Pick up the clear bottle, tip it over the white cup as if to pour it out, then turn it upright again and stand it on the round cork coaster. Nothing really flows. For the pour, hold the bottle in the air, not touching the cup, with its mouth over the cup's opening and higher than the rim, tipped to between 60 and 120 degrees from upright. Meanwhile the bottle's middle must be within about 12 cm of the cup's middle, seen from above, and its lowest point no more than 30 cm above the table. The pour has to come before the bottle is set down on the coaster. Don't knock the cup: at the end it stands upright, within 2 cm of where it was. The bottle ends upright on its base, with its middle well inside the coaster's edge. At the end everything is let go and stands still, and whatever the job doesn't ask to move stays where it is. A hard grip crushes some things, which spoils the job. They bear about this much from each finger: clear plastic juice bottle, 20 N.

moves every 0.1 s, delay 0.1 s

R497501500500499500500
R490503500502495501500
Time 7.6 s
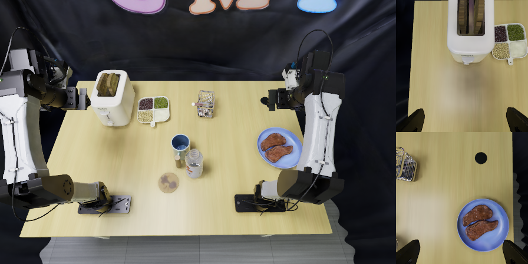C560 R576644364499589546600500502092 L398641361496586550600501505093

R479506500504490503500
R466507500507483504500
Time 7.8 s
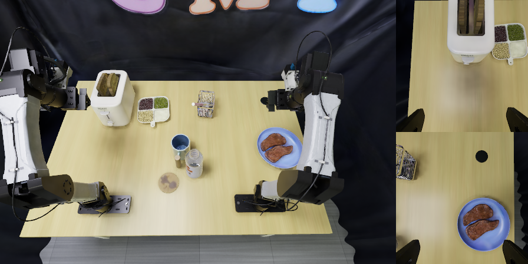C560 R575646364499589545600500503092 L398641361496586550600501505093

R452507497510477507500
R442510493512472509500
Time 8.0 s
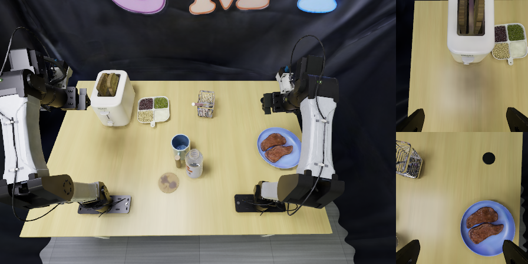C560 R571648364494588547599501511092 L398641361496586550600501505093

R434513488513467510500
R429516481513464511500
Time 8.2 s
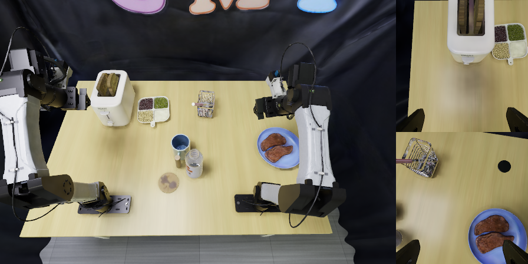C560 R563651363484585551597504525092 L398641361496586550600501505093

R427519474514461512500
R428521467514460513500
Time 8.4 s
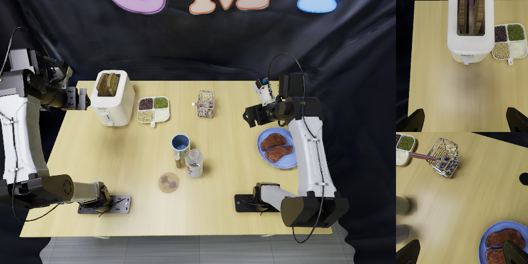C560 R552655360471580552591506542092 L398641361496586550600501505093

R430522460514459514500
R434522455514459515500
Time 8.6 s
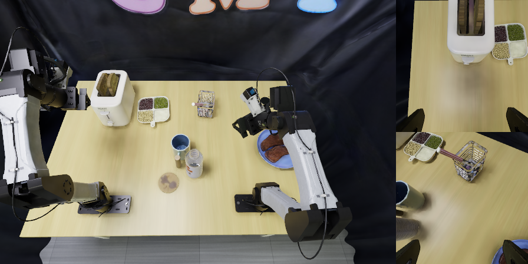C560 R542660355456574551580507560092 L398641361496586550600501505093

R440523450513459515500
R448522448512461514500
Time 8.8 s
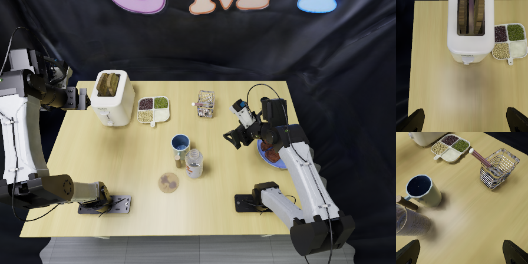C560 R533666348441567545566507575092 L398641361496586550600501505093

R455520449511464513500
R463516452511468513500
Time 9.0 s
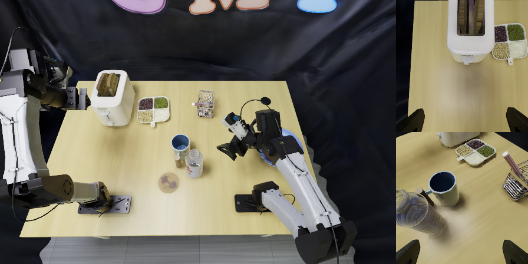C560 R526671341430561537550506586092 L398641361496586550600501505093

R471513457509472511500
R479509465507477509500
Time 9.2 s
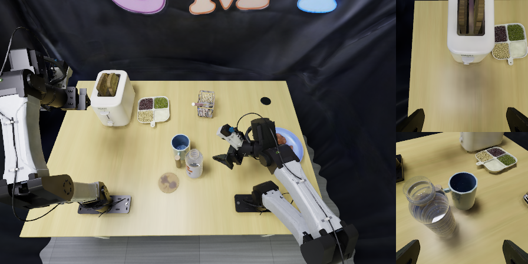C560 R521675334421555529536503593092 L398641361496586550600501505093

R485503475505483508500
R490499484503489506500
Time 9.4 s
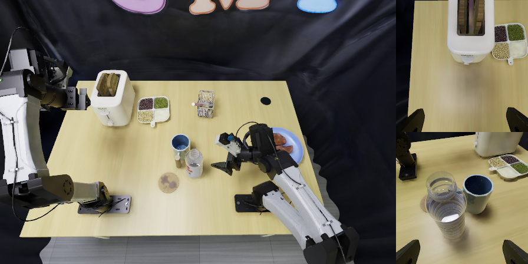C560 R519677329417551523527501596092 L398641361496586550600501505093

R493495490502493504500
R494494493502495503500
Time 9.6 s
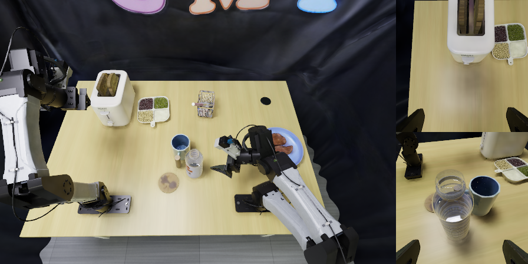C560 R518678328415549520524501597092 L398641361496586550600501505093

R495494494502495503500
R496494495502496503500
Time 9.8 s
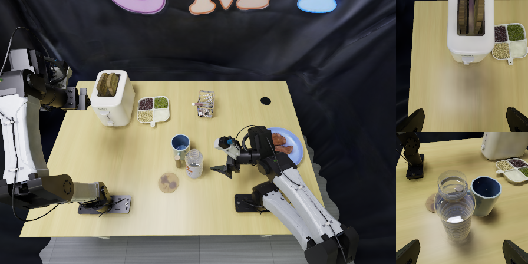C560 R518678327415549519522500597092 L398641361496586550600501505093

R496495495501496503500
R496496496501497502500
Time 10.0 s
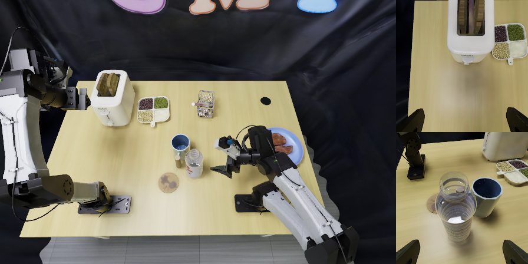C560 R518677327414548519521500598092 L398641361496586550600501505093

R497497497
R499498498
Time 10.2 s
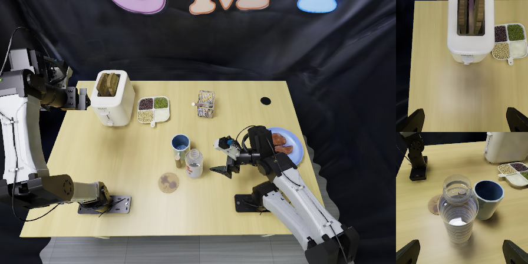C560 R517676326414547517519500598092 L398641361496586550600501505093

hold
hold
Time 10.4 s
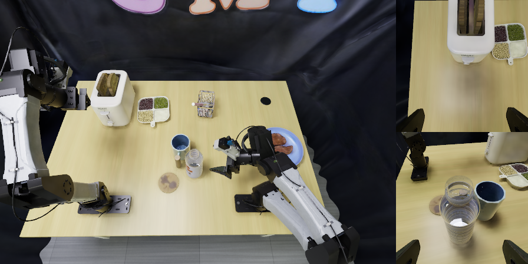C560 R517676326413547517519500598092 L398641361496586550600501505093

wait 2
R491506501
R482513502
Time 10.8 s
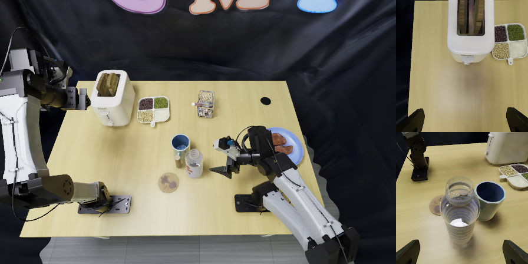C560 R516676326413546517518498598092 L398641361496586550600501505093

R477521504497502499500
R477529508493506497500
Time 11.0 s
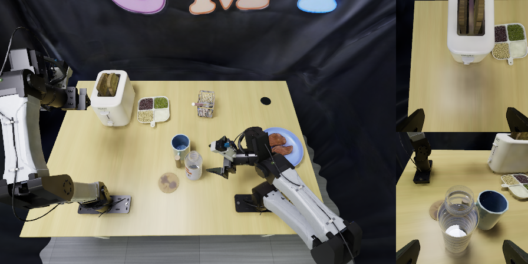C560 R513675325411543515514494599092 L398641361496586550600501505093

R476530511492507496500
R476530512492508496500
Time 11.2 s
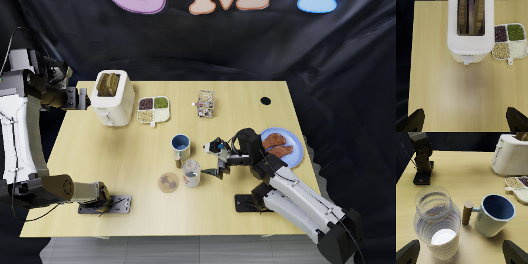C560 R508678325410542513512494599092 L398641361496586550600501505093

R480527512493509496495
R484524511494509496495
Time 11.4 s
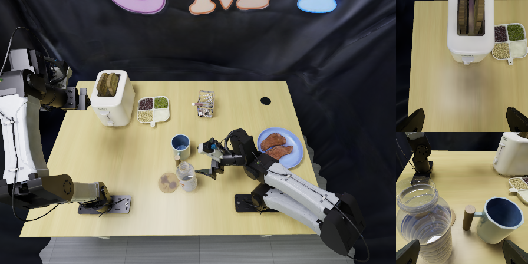C560 R502682326410542512512496599091 L398641361496586550600501505093

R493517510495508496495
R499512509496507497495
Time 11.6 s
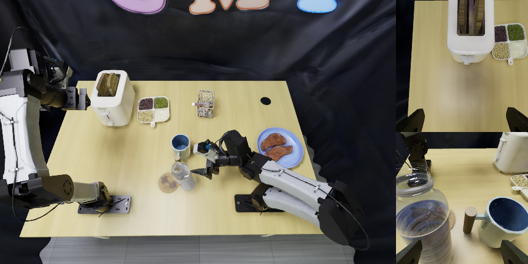C560 R499685327411544513513498599088 L398641361496586550600501505093

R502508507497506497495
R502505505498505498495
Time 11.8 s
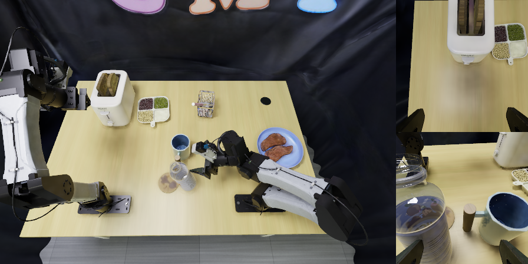C560 R498686327412545514515499599084 L398641361496587550600501505093

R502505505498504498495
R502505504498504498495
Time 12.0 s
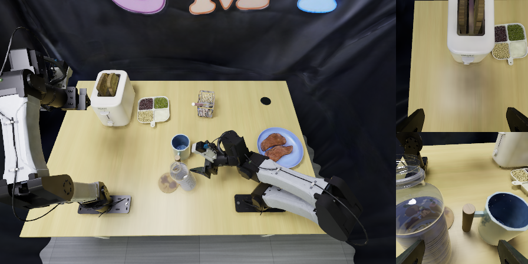C560 R498686328412545514516499599081 L398641361496587550600501505093

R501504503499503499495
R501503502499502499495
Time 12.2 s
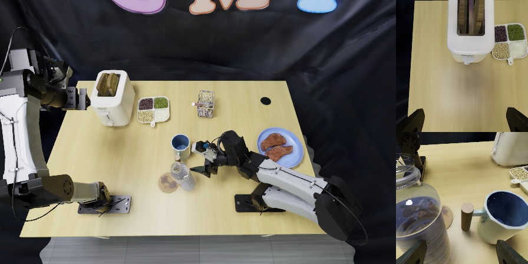C560 R498687328413546516517500598077 L398641361496587550600501505093

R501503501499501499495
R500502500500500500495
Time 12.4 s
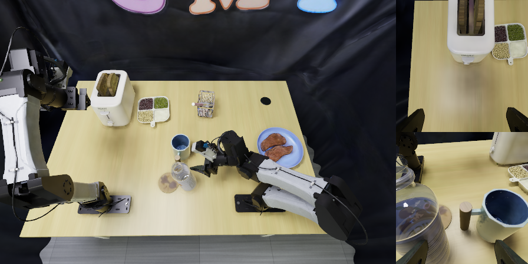C560 R499687329413547516519500598074 L398641361496587550600501505093

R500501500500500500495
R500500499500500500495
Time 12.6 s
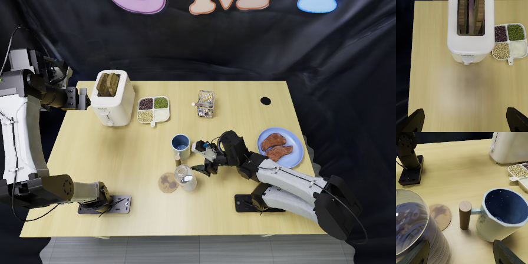C560 R499687329413547517519500598071 L398641361496587550600501505093

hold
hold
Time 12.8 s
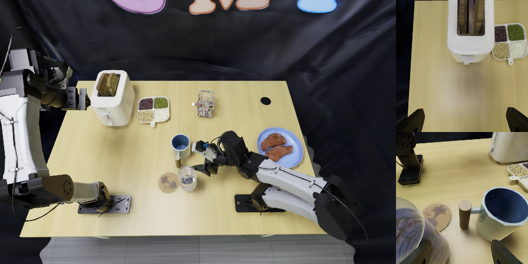C560 R499688329413547517519500598067 L398641361496587550600501505093

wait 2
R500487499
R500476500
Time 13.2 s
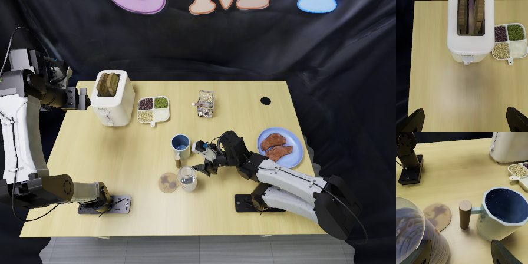C560 R499688329413547517519501598067 L398641361496587550600501505093

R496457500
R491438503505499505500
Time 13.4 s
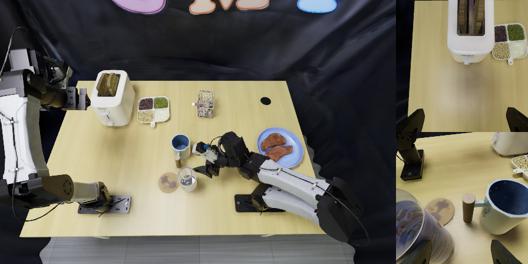C560 R500688327416551515519504598067 L398641361496587550600501505093

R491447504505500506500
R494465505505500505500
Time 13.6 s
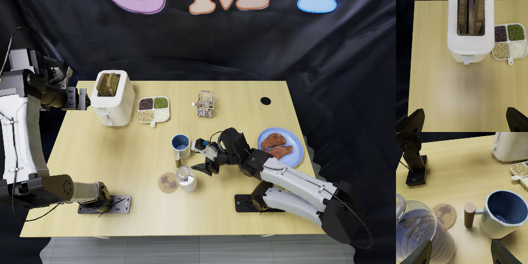C560 R499680327415550515518503598067 L398641361496587550600501505093

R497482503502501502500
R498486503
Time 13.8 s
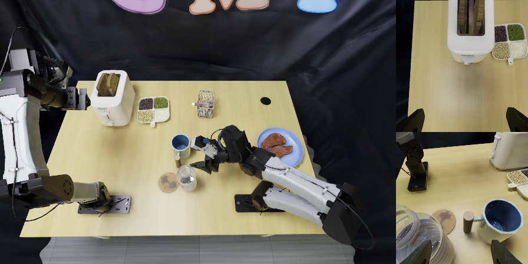C560 R499677327414549515518502598067 L398641361496587550600501505093

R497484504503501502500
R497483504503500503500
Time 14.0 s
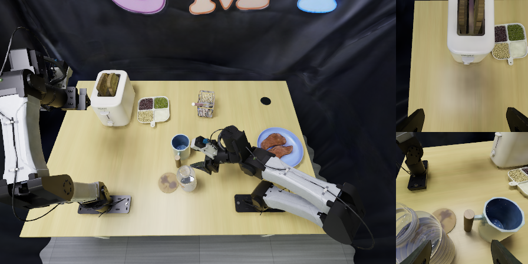C560 R499678327414549515519502598067 L398641361496587550600501505093

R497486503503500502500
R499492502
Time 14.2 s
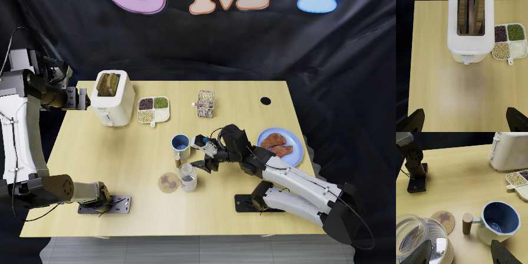C560 R498675327414548516519501598067 L398641361496587550600501505093

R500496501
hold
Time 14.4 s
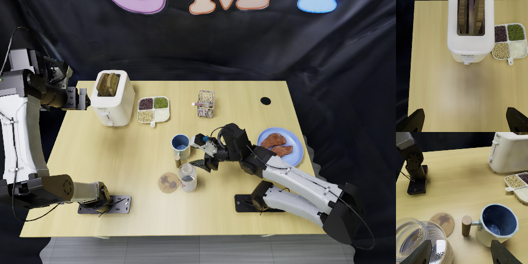C560 R498674328413547516519501598067 L398641361496587550600501505093

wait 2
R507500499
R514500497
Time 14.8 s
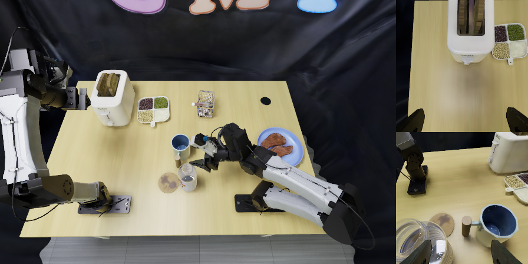C560 R498674327413547516519501598067 L398641361496587550600501505093

R523502491501497501500
R528507487500493501500
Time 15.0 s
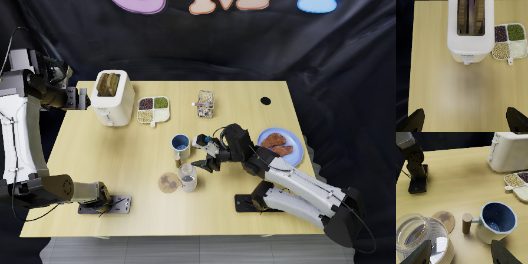C560 R501673327414547517520500598067 L398641361496587550600501505093

R520510486500492501500
R512517480499488501525
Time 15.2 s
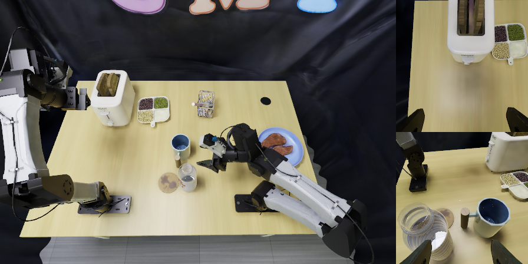C560 R506671326413546518519499598067 L398641361496587550600501505093

R508521476498486501526
R508526476497486500513
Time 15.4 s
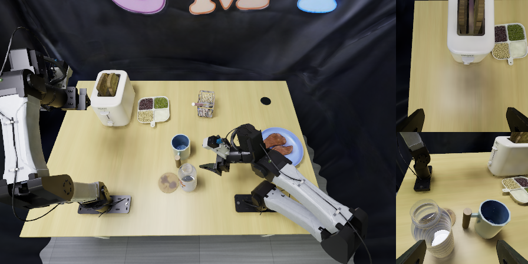C560 R507671324411544514515497599085 L398641361496587550600501505093

R507522478498487500500
R505518483498490500500
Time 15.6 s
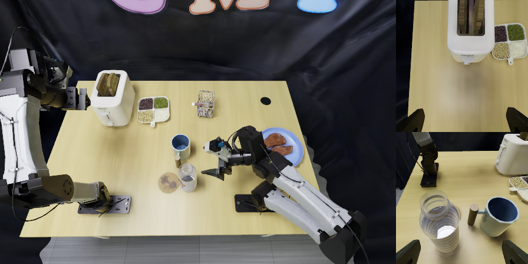C560 R509673322411544509509498600091 L398641361496587550600501505093

R503517485498493500500
R502518486497495500500
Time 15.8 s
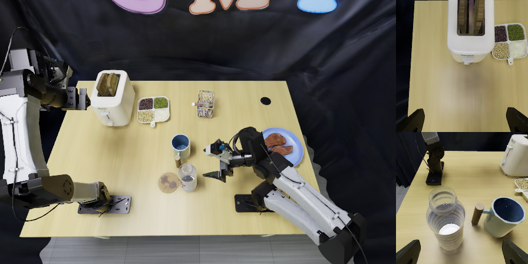C560 R509673320410544506505497600091 L398641361496587550600501505093

R502519486496496500500
R502519486496496499500
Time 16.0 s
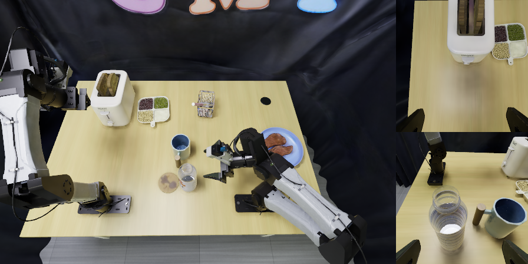C560 R509674319410543505504496600091 L398641361496587550600501505093

R501519485496495499500
R501518485496496499500
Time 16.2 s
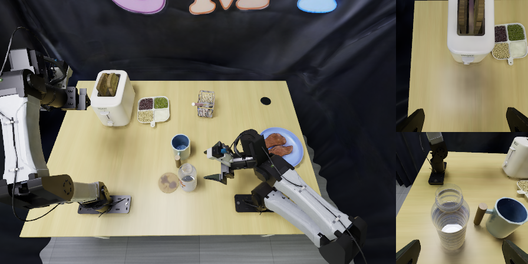C560 R510674318410542505503495600091 L398641361496587550600501505093

R501519488495497498500
R501517491495497498500
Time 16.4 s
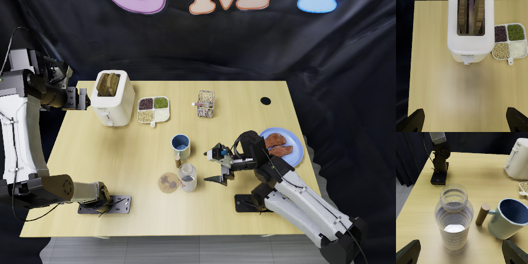C560 R510674316409542504501495600091 L398641361496587550600501505093

R501518493494498498500
R502518494494499498500
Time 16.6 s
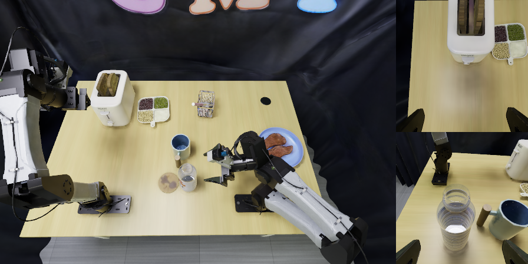C560 R510674316409542503501495600091 L398641361496587550600501505093

R502518494494499498500
R501517494494499498500
R501512495496499499500
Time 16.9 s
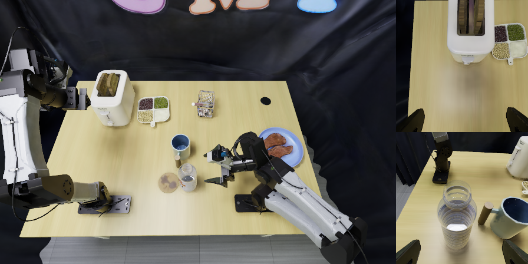C560 R510676316410543503501496600091 L398641361496587550600501505093

R500506496497499499500
R500503498
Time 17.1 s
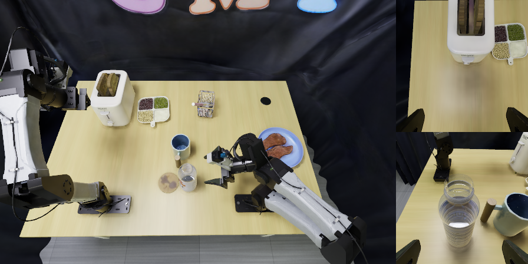C560 R510678315410544501501498600091 L398641361496587550600501505093

hold
hold
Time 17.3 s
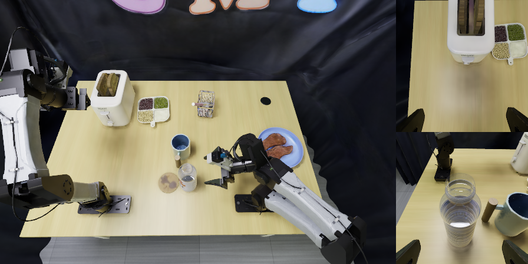C560 R510679315410544501500499600091 L398641361496587550600501505093

hold
hold
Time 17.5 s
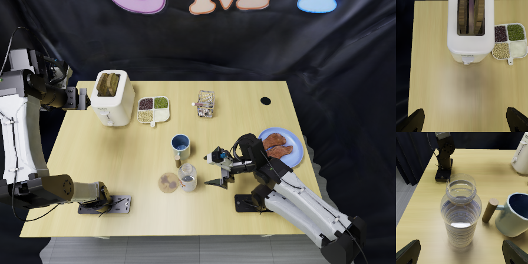C560 R510678314410544500500499600091 L398641361496587550600501505093

R489507500
R478513500
R470519502
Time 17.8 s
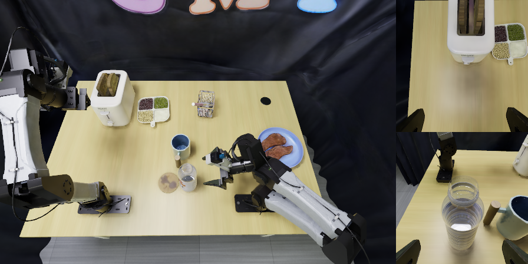C560 R507679313409542498496498600091 L398641361496587550600501505093

R469524506497505497500
R468524509497507497495
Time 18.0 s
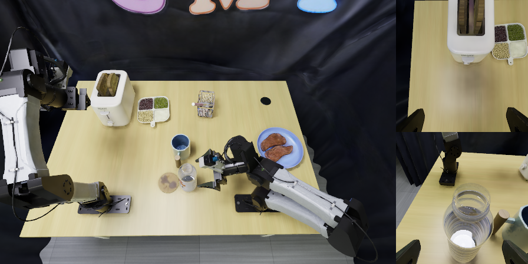C560 R501681312409541495493497600091 L398641361496587550600501505093

R469524509498508497495
R481517509498508497495
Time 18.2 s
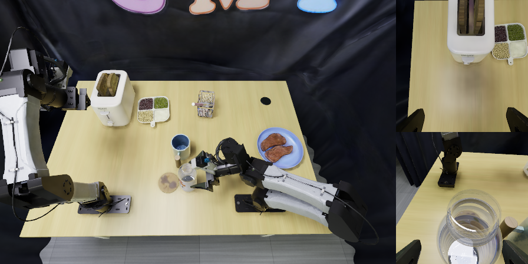C560 R495685312409541494493498600089 L398641361496587550600501505093

R493510509499508497495
R499501509501506499495
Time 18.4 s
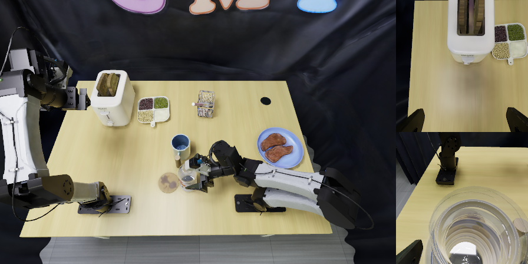C560 R492689312410544495495502600085 L398641361496587550600501505093

R499496508502504501495
R499496506502503501495
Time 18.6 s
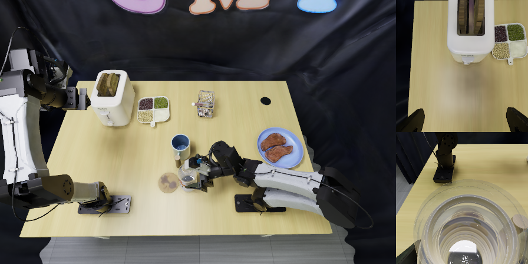C560 R492690313411545496497502600082 L398641361496587550600501505093

R499496506502503501495
R499496505502503501495
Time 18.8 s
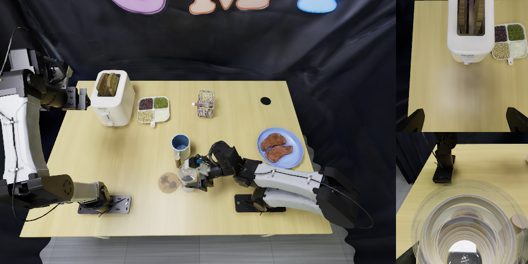C560 R492690313411545497497502600078 L398641361496587550600501505093

R499497504502502501495
R499497502501501501495
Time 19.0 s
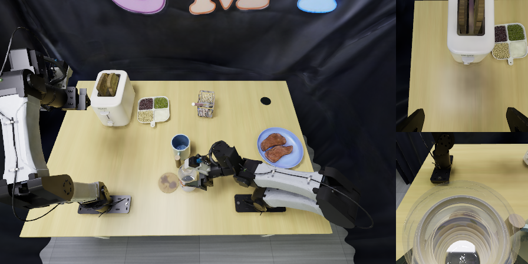C560 R492689314411545499499501600075 L398641361496587550600501505093

R499497501501500501495
R499498500500500500495
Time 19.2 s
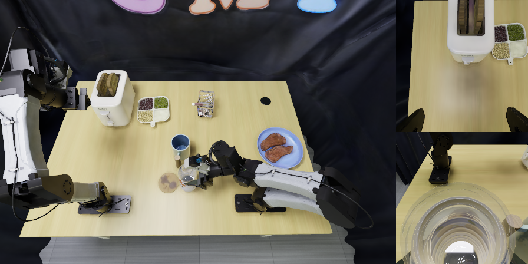C560 R492689314411545499500501600071 L398641361496587550600501505093

R499498500500500500495
R499498500
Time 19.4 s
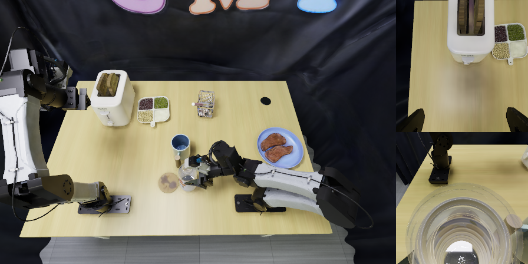C560 R492689314411545499500501600069 L398641361496587550600501505093

R500498500
R500498500
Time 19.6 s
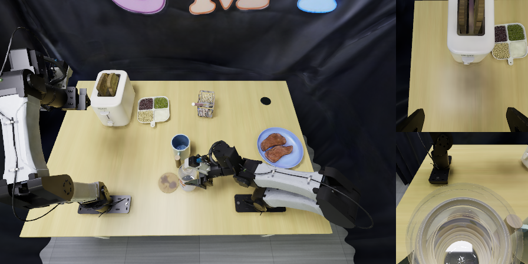C560 R492689314411545500500501600069 L398641361496587550600501505093

R500486500500500501507
R500474500
R498458505
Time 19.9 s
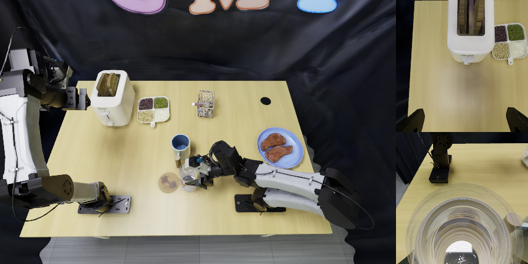C560 R493689314411547499500502600069 L398641361496587550600501505093

R494444510503499504500
R493452510504499506500
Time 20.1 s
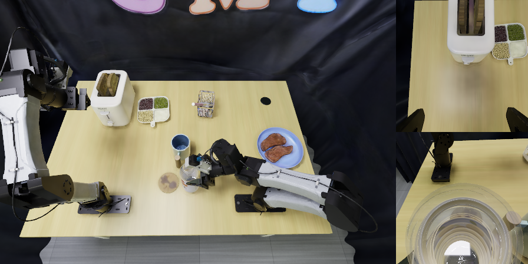C560 R494685313413549499500504600069 L398641361496587550600501505093

R495468507504499506500
R498485503502498503500
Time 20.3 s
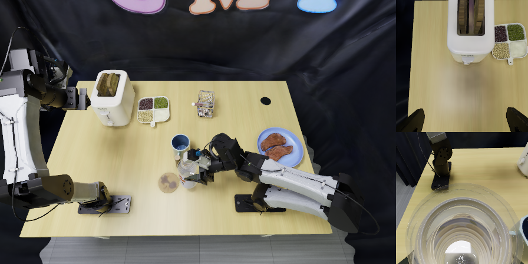C560 R492678315412547500501502600069 L398641361496587550600501505093

R499489502502498502500
R498487502502498503500
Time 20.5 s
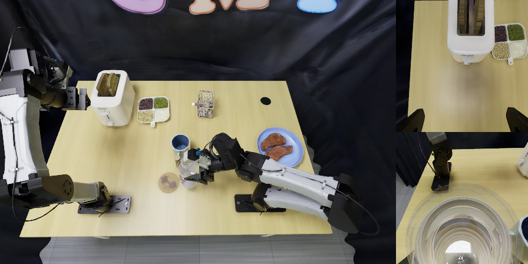C560 R492678315412547500501503600069 L398641361496587550600501505092

R497487503503498504500
R498489502502498503500
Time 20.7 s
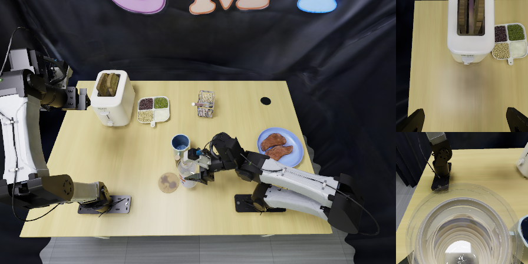C560 R492677315411546500501502600069 L398641361496587550600501505092

R498493501
R498495500
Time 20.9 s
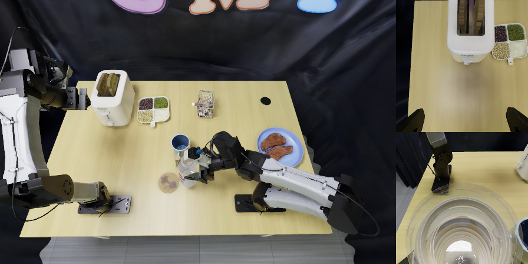C560 R492676315411545499500501600069 L398641361496587550600501505092

hold
hold
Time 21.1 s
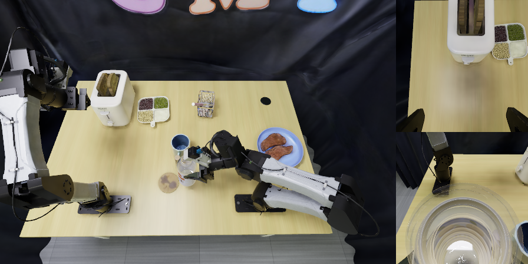C560 R492675315410544499499501600069 L398641361496587550600501505092

hold
R500494508497502499500
R499487516493504498500
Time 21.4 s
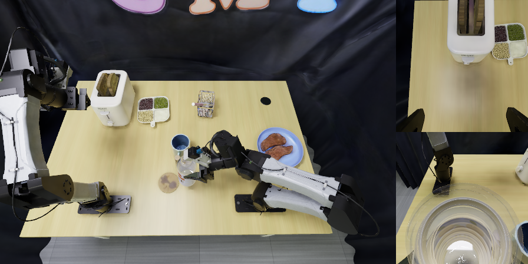C560 R492675316410544499499501600069 L398641361496587550600501505092

R498484524487506496500
R496484526481506495500
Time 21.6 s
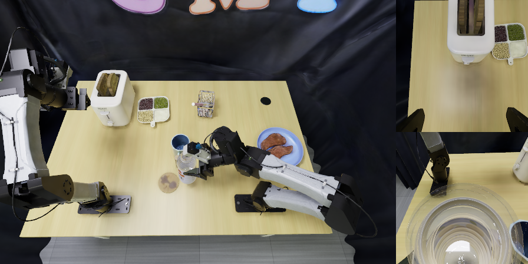C560 R492672319411546500502504600069 L398641361496587550600501505092

R496490523477506494500
R495493519475506495500
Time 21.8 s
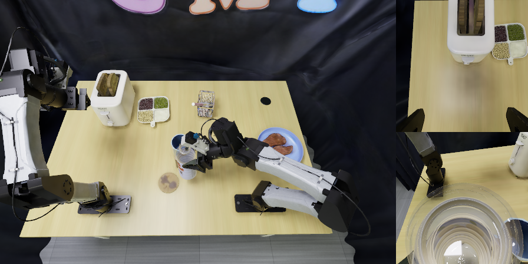C560 R491670324413550499506513599069 L398641361496587550600501505092

R496498513474507494500
R496502510473507493500
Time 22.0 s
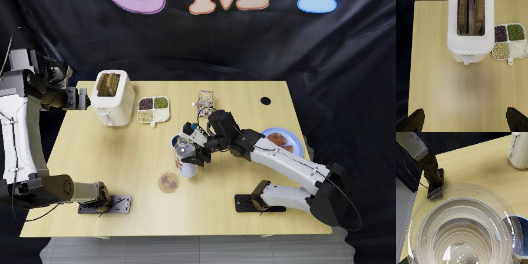C560 R490669328416553496511524596069 L398641361496587550600501505092

R497504508473507493500
R497505508474508492500
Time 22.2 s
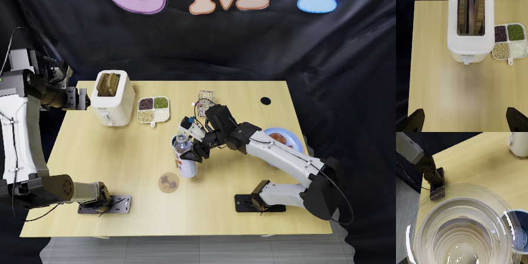C560 R489669330418557492516535592069 L398641361496587550600501505092

R498505506473507492500
R498506505473506492500
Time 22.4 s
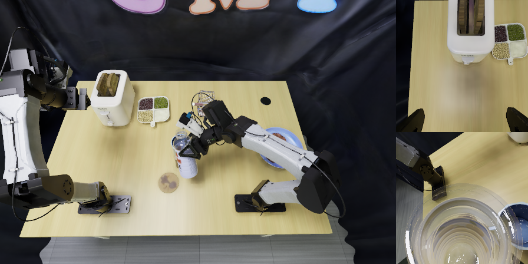C560 R489670332421560488522546586069 L398641361496587550600501505092

R498506504473504493500
R498506502472503494500
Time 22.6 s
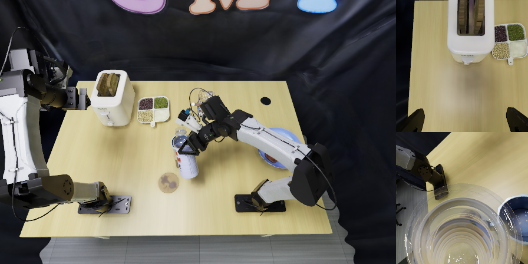C560 R489671333424563482527555579069 L398641361496587550600501505092

R498505500472502496500
R498505498472501496500
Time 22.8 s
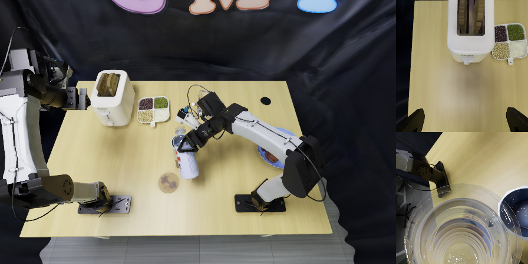C560 R489672334427564475532564570069 L398641361496587550600501505092

R498504496472500497500
R497503496472500497500
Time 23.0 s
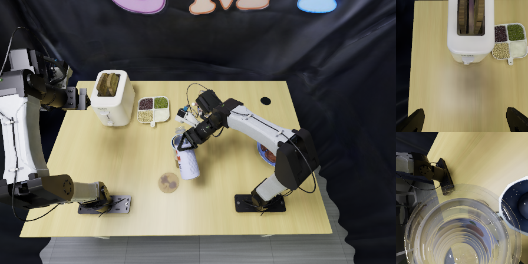C560 R489673335430563467535571560069 L398641361496587550600501505092

R498502495472500497500
R498502494472500497500
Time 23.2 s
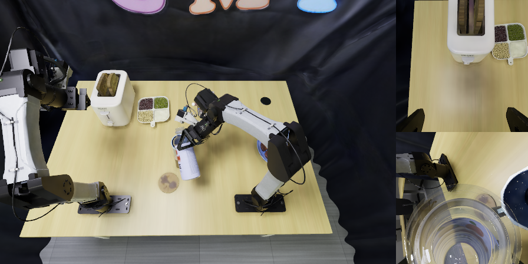C560 R489674335432560458539578549069 L398641361496587550600501505092

R498502494473500498500
R498502494474500498500
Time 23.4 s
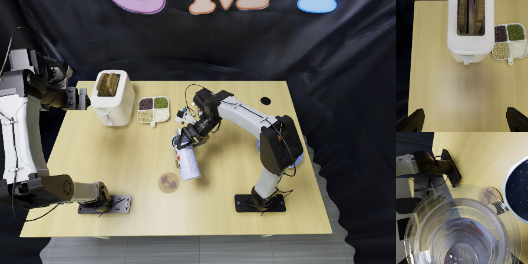C560 R489675334434557450543582537069 L398641361496587550600501505092

R498502495474500499500
R497502496474501499500
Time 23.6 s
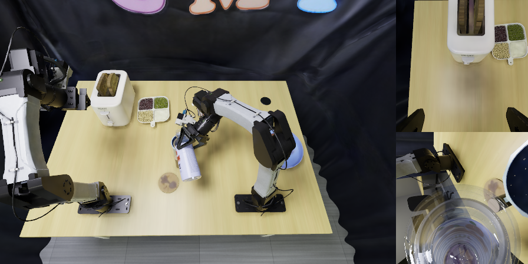C560 R489675333437552442546585525069 L398641361496587550600501505092

R497501498477501500500
R497500498481501500500
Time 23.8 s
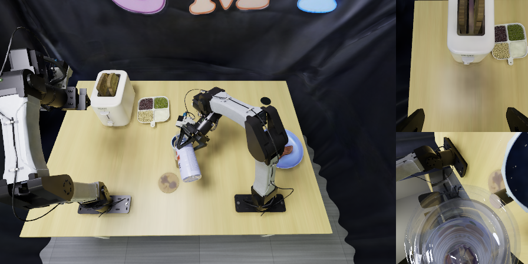C560 R489676333438545436549586513069 L398641361496587550600501505092

R497499499488501502500
R497499499493501502500
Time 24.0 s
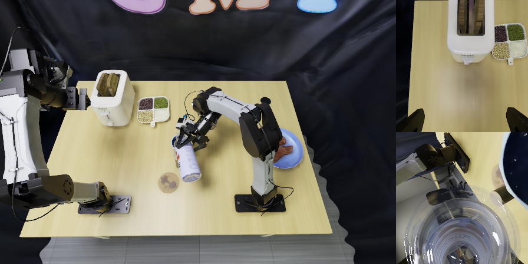C560 R489676333439540432550586506069 L398641361496587550600501505092

R498498499495501502500
R499499499496501501500
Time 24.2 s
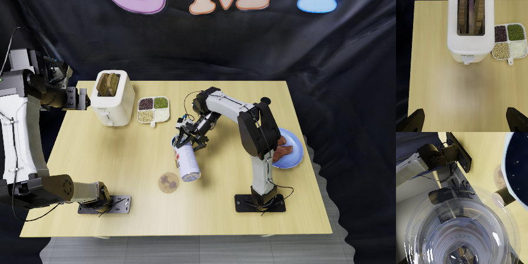C560 R489676333438539432549587505069 L398641361496587550600501505092

R500500498495501500500
R500501498495501500500
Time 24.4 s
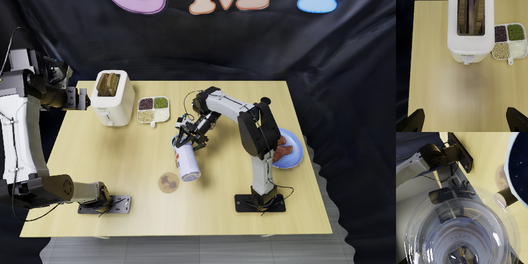C560 R488676333438538432549587505069 L398641361496587550600501505092

R500501498496501500500
hold
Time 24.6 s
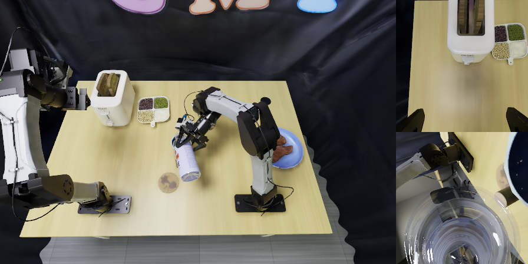C560 R488676333438537431549587503069 L398641361496587550600501505092

R501501498
R501501498
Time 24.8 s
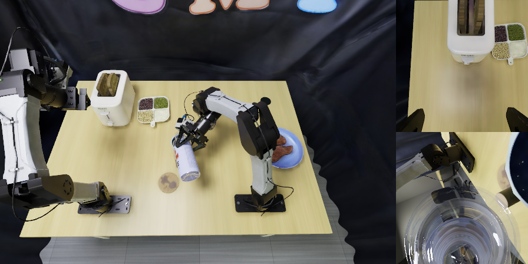C560 R488675333437536431548588502069 L398641361496587550600501505092

R501502498
R501502498
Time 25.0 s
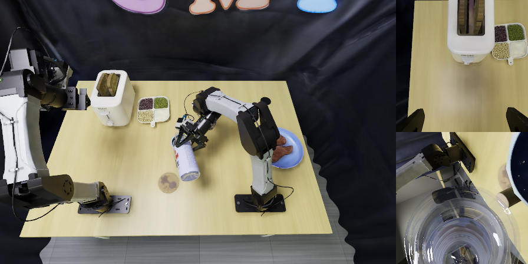C560 R488675333437536431548588502069 L398641361496587550600501505092

R501502498
R501502498505500500500
R501501498510500502500
R501497498517500504500
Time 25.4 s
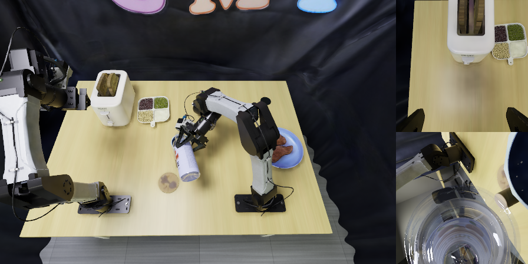C560 R488677333437536432547588503069 L398641361496587550600501505092

R502489497523500505500
R502486498525500506500
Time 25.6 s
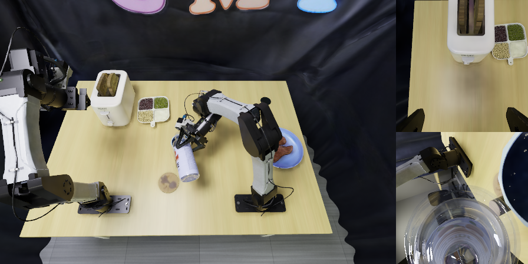C560 R488678334435540436543589511069 L398641361496587550600501505092

R503488498525500506500
R502492498524499506500
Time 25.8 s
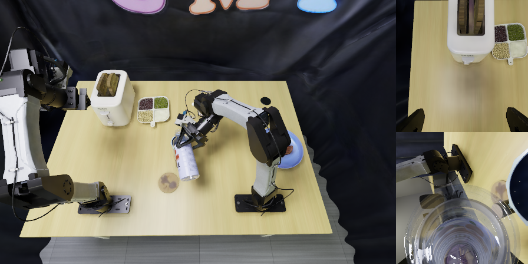C560 R488676335431544442538590524069 L398641361496587550600501505092

R502493497524499506500
R501493496524498507500
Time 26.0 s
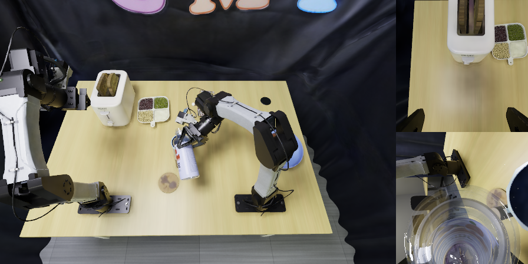C560 R488676335429547448533588535069 L398641361496587550600501505092

R500492495525498507500
R497491493525497507500
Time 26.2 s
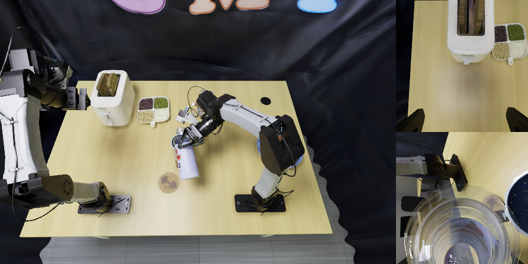C560 R488675336427549454528585545069 L398641361496587550600501505092

R496491491526497508500
R492491488527496508500
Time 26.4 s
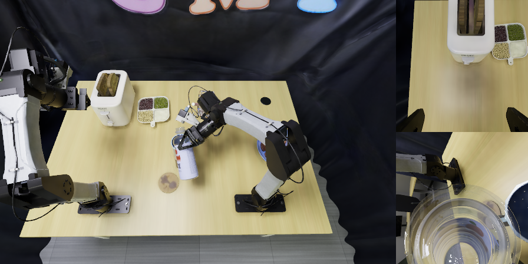C560 R488675335424551459523580556069 L398641361496587550600501505092

R489492486527496508500
R483492484526496507500
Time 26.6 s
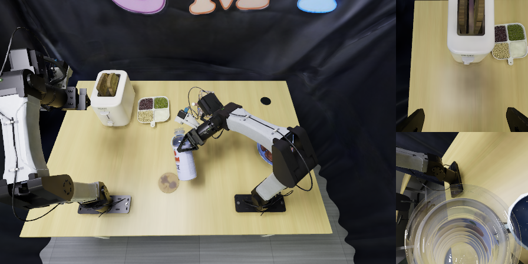C560 R487674334422551464517572567069 L398641361496587550600501505092

R480492483526497507500
R475492482525498506500
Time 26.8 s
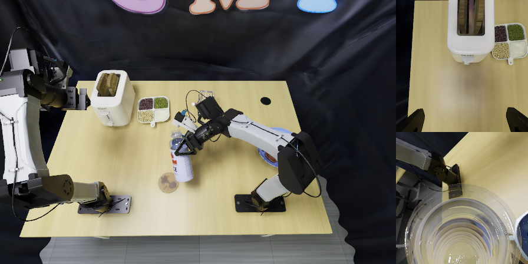C560 R484673332420551467511566575069 L398641361496587550600501505092

R473492482525500506500
R474492484525501506500
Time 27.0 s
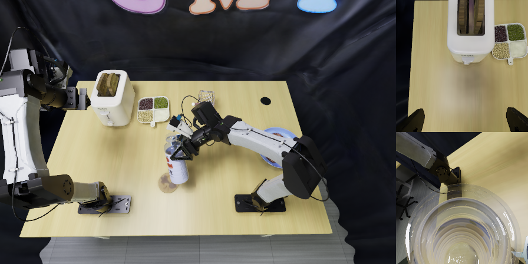C560 R479672327418550472503552585069 L398641361496587550600501505092

R477492485525501506500
R483491487526501506500
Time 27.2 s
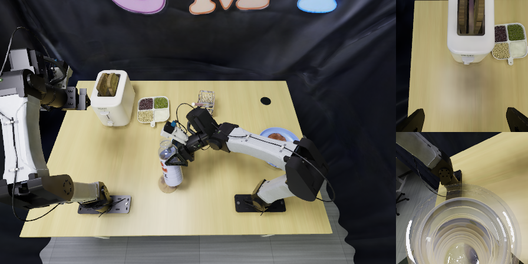C560 R475672323417550475498542591069 L398641361496587550600501505092

R488490488528501507500
R495490487530501508500
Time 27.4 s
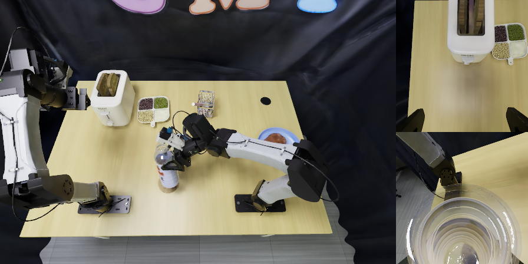C560 R472673320416549479495532595069 L398641361496587550600501505092

R500491486531501508500
R501505493524502506500
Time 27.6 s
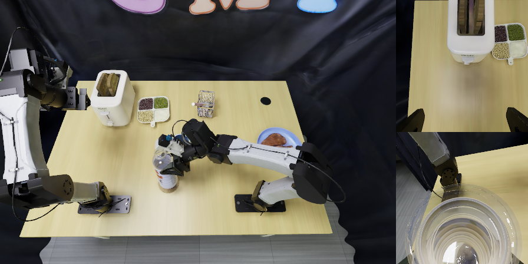C560 R471673316414548483492519598069 L398641361496587550600501505092

R500515500517503505500
R500518505510504502500
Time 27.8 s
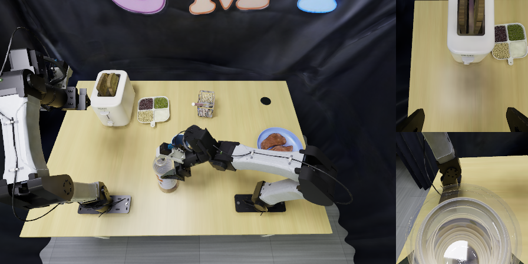C560 R472674314412546487490508599069 L398641361496587550600501505092

R500518503507504501500
R498515503505503501500
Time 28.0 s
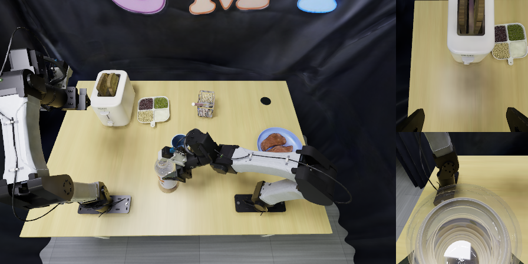C560 R472677315412546489490505599069 L398641361496587550600501505092

R497514502504503501500
R497512502504503501500
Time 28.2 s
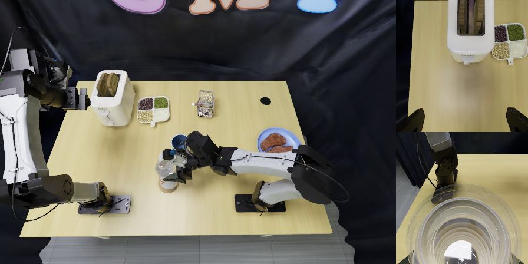C560 R472681315412546490491504599069 L398641361496587550600501505092

R497508502504503501500
R497506502503503501500
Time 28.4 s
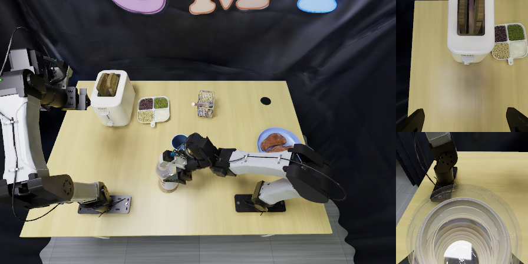C560 R472684315412547490491504600069 L398641361496587550600501505092

R497505503503502502500
R497505502503502502500
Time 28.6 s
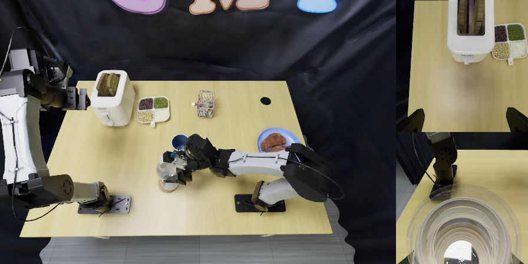C560 R472686315412547490491504600069 L398641361496587550600501505092

R498505502503502501500
R497502502503502502500
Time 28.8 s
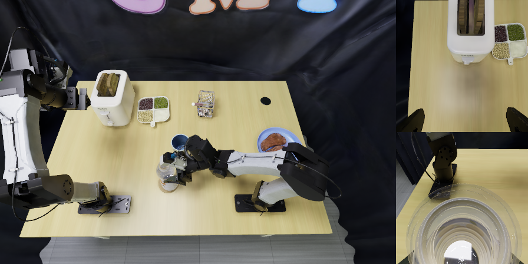C560 R472687315412547490491504600069 L398641361496587550600501505092

R497499502503502502500
R498499502503503501500
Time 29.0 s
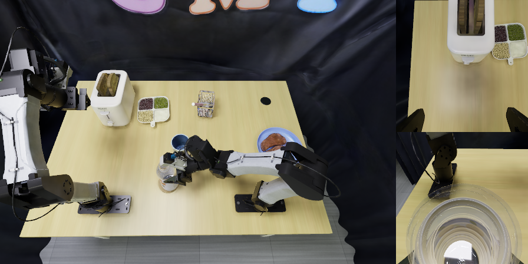C560 R472688315412546490491503600069 L398641361496587550600501505092

R498499502503502501500
R498498502503502501500
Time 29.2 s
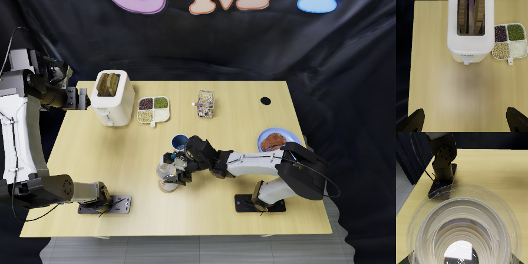C560 R472688315412546490491503600069 L398641361496587550600501505092

R498499502503502501500
R498499502503502501500
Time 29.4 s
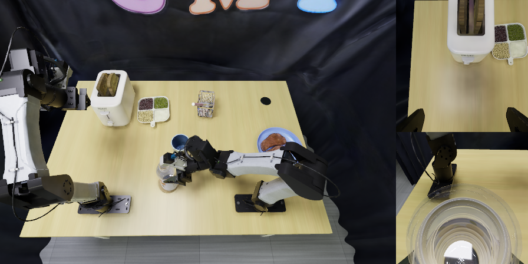C560 R472688315412546491491503600069 L398641361496587550600501505092

R499499501
R499498501
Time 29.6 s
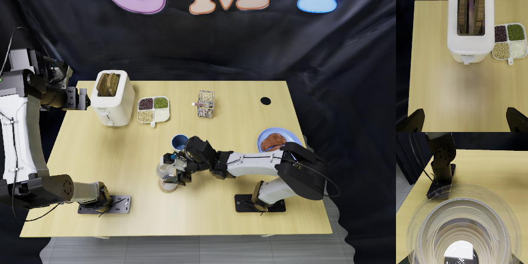C560 R472688315411546492492501600069 L398641361496587550600501505092

R500498501
R500498501
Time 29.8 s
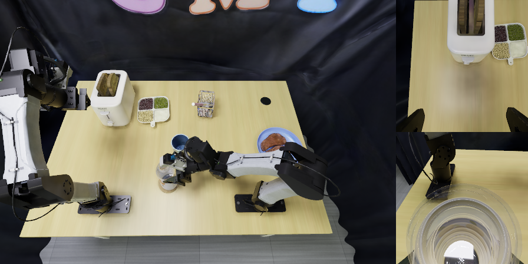C560 R472688315411546493492501600069 L398641361496587550600501505092

hold
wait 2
R500498500500500500524
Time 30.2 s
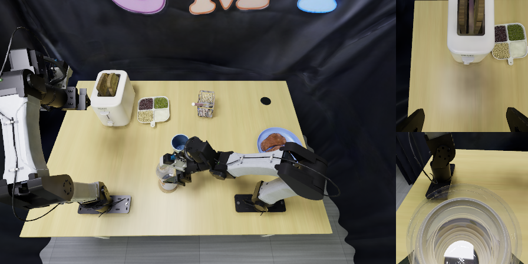C560 R472688315411546493492501600069 L398641361496587550600501505092

R500498500500500500524
R500498500500500500513
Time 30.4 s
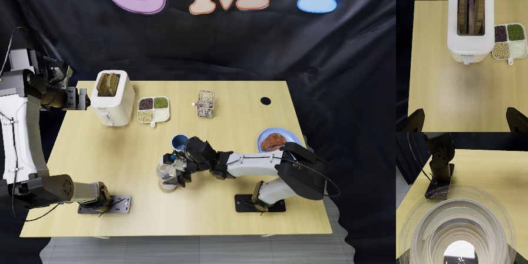C560 R472688315411546493493500600085 L398641361496587550600501505092

R500498500
R500498500
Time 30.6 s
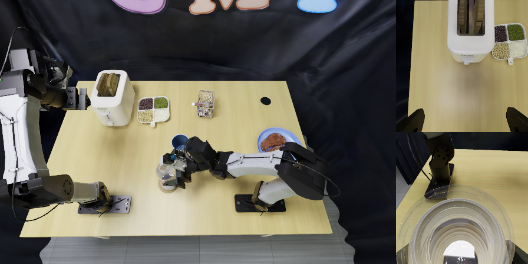C560 R472688315411546493493500600092 L398641361496587550600501505092

hold
R509493500
R517488501
R526480502
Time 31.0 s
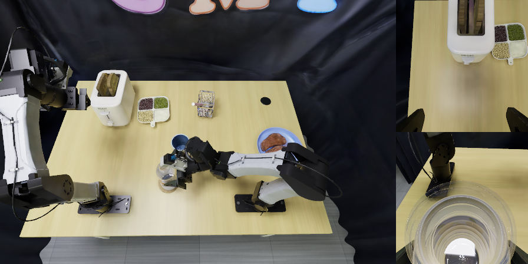C560 R473687315412547493493500600092 L398641361496587550600501505092

R533479503
R535473502
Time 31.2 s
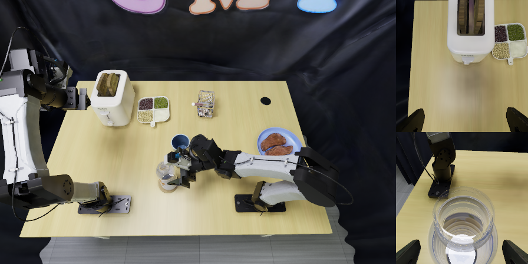C560 R478683315412547494493500600092 L398641361496587550600501505092

R534466501
R523460500500498503500
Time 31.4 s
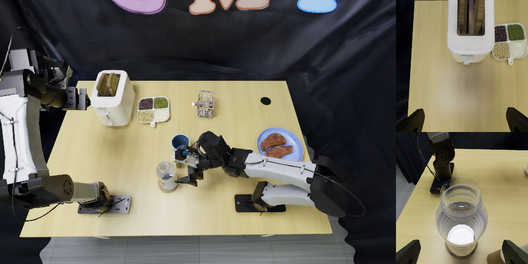C560 R485680316413549495495501600092 L398641361496587550600501505092

R511451502502497505500
R502460503502497506500
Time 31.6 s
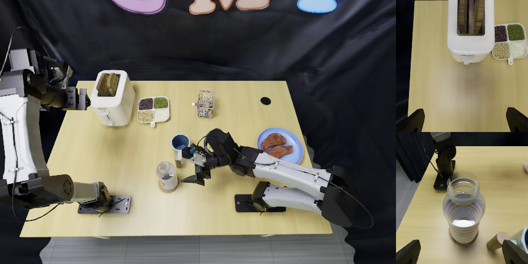C560 R489677316414550494495503600092 L398641361496587550600501505092

R498475503502498505500
R498488502500498503500
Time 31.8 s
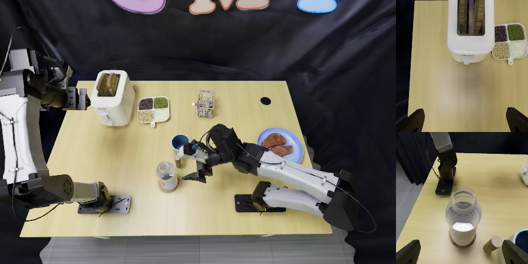C560 R490670316412548494494501600092 L398641361496587550600501505092

R498491502
R498491503
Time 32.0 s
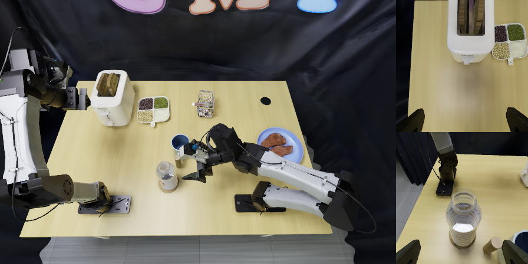C560 R490670316412547493493500600092 L398641361496587550600501505092

R498491503
R498493502
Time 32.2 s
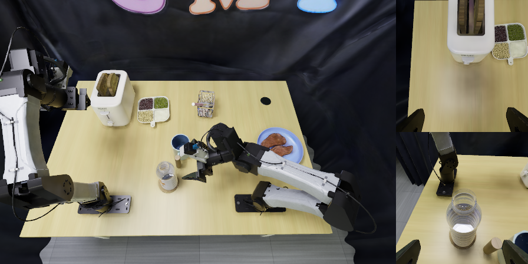C560 R490669316412547493493501600092 L398641361496587550600501505092

R498496501
hold
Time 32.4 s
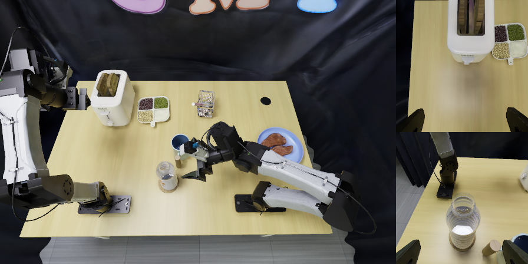C560 R489667316411545493492500600092 L398641361496587550600501505092

hold
hold
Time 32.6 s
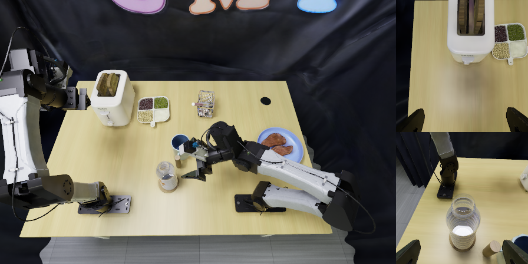C560 R489667316411545492492501600092 L398641361496587550600501505092

hold
hold
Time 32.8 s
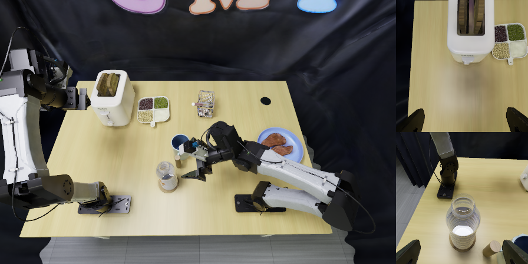C560 R489667316411545492492501600092 L398641361496587550600501505092

hold
hold
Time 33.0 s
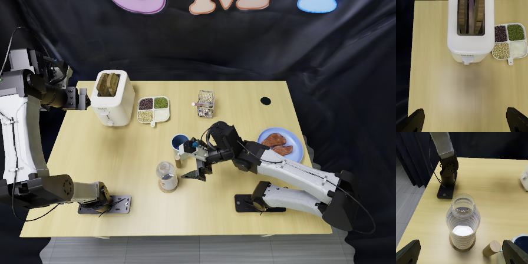C560 R489667316411545492492501600092 L398641361496587550600501505092

hold
hold
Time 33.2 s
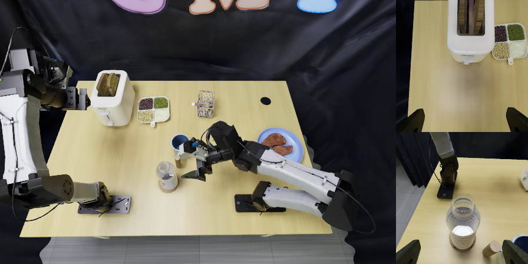C560 R489667316411545492492501600092 L398641361496587550600501505092

hold
hold
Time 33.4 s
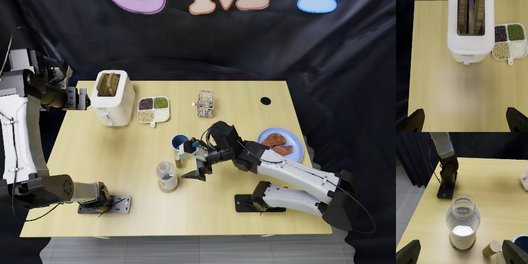C560 R489667316411545492492501600092 L398641361496587550600501505092

hold
hold
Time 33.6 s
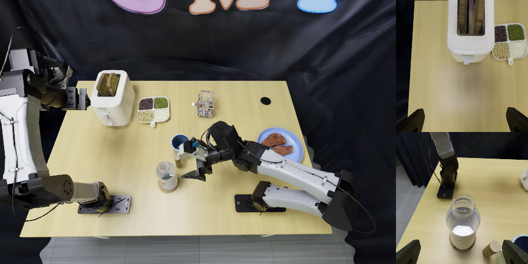C560 R489667316411545492492501600092 L398641361496587550600501505092

hold
hold
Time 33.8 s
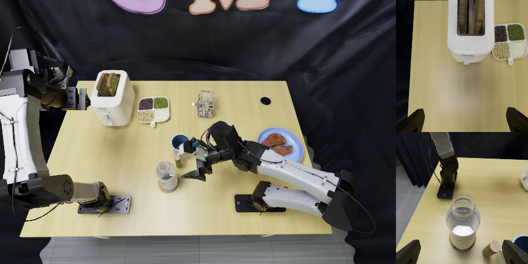C560 R489667316411545492492501600092 L398641361496587550600501505092

done
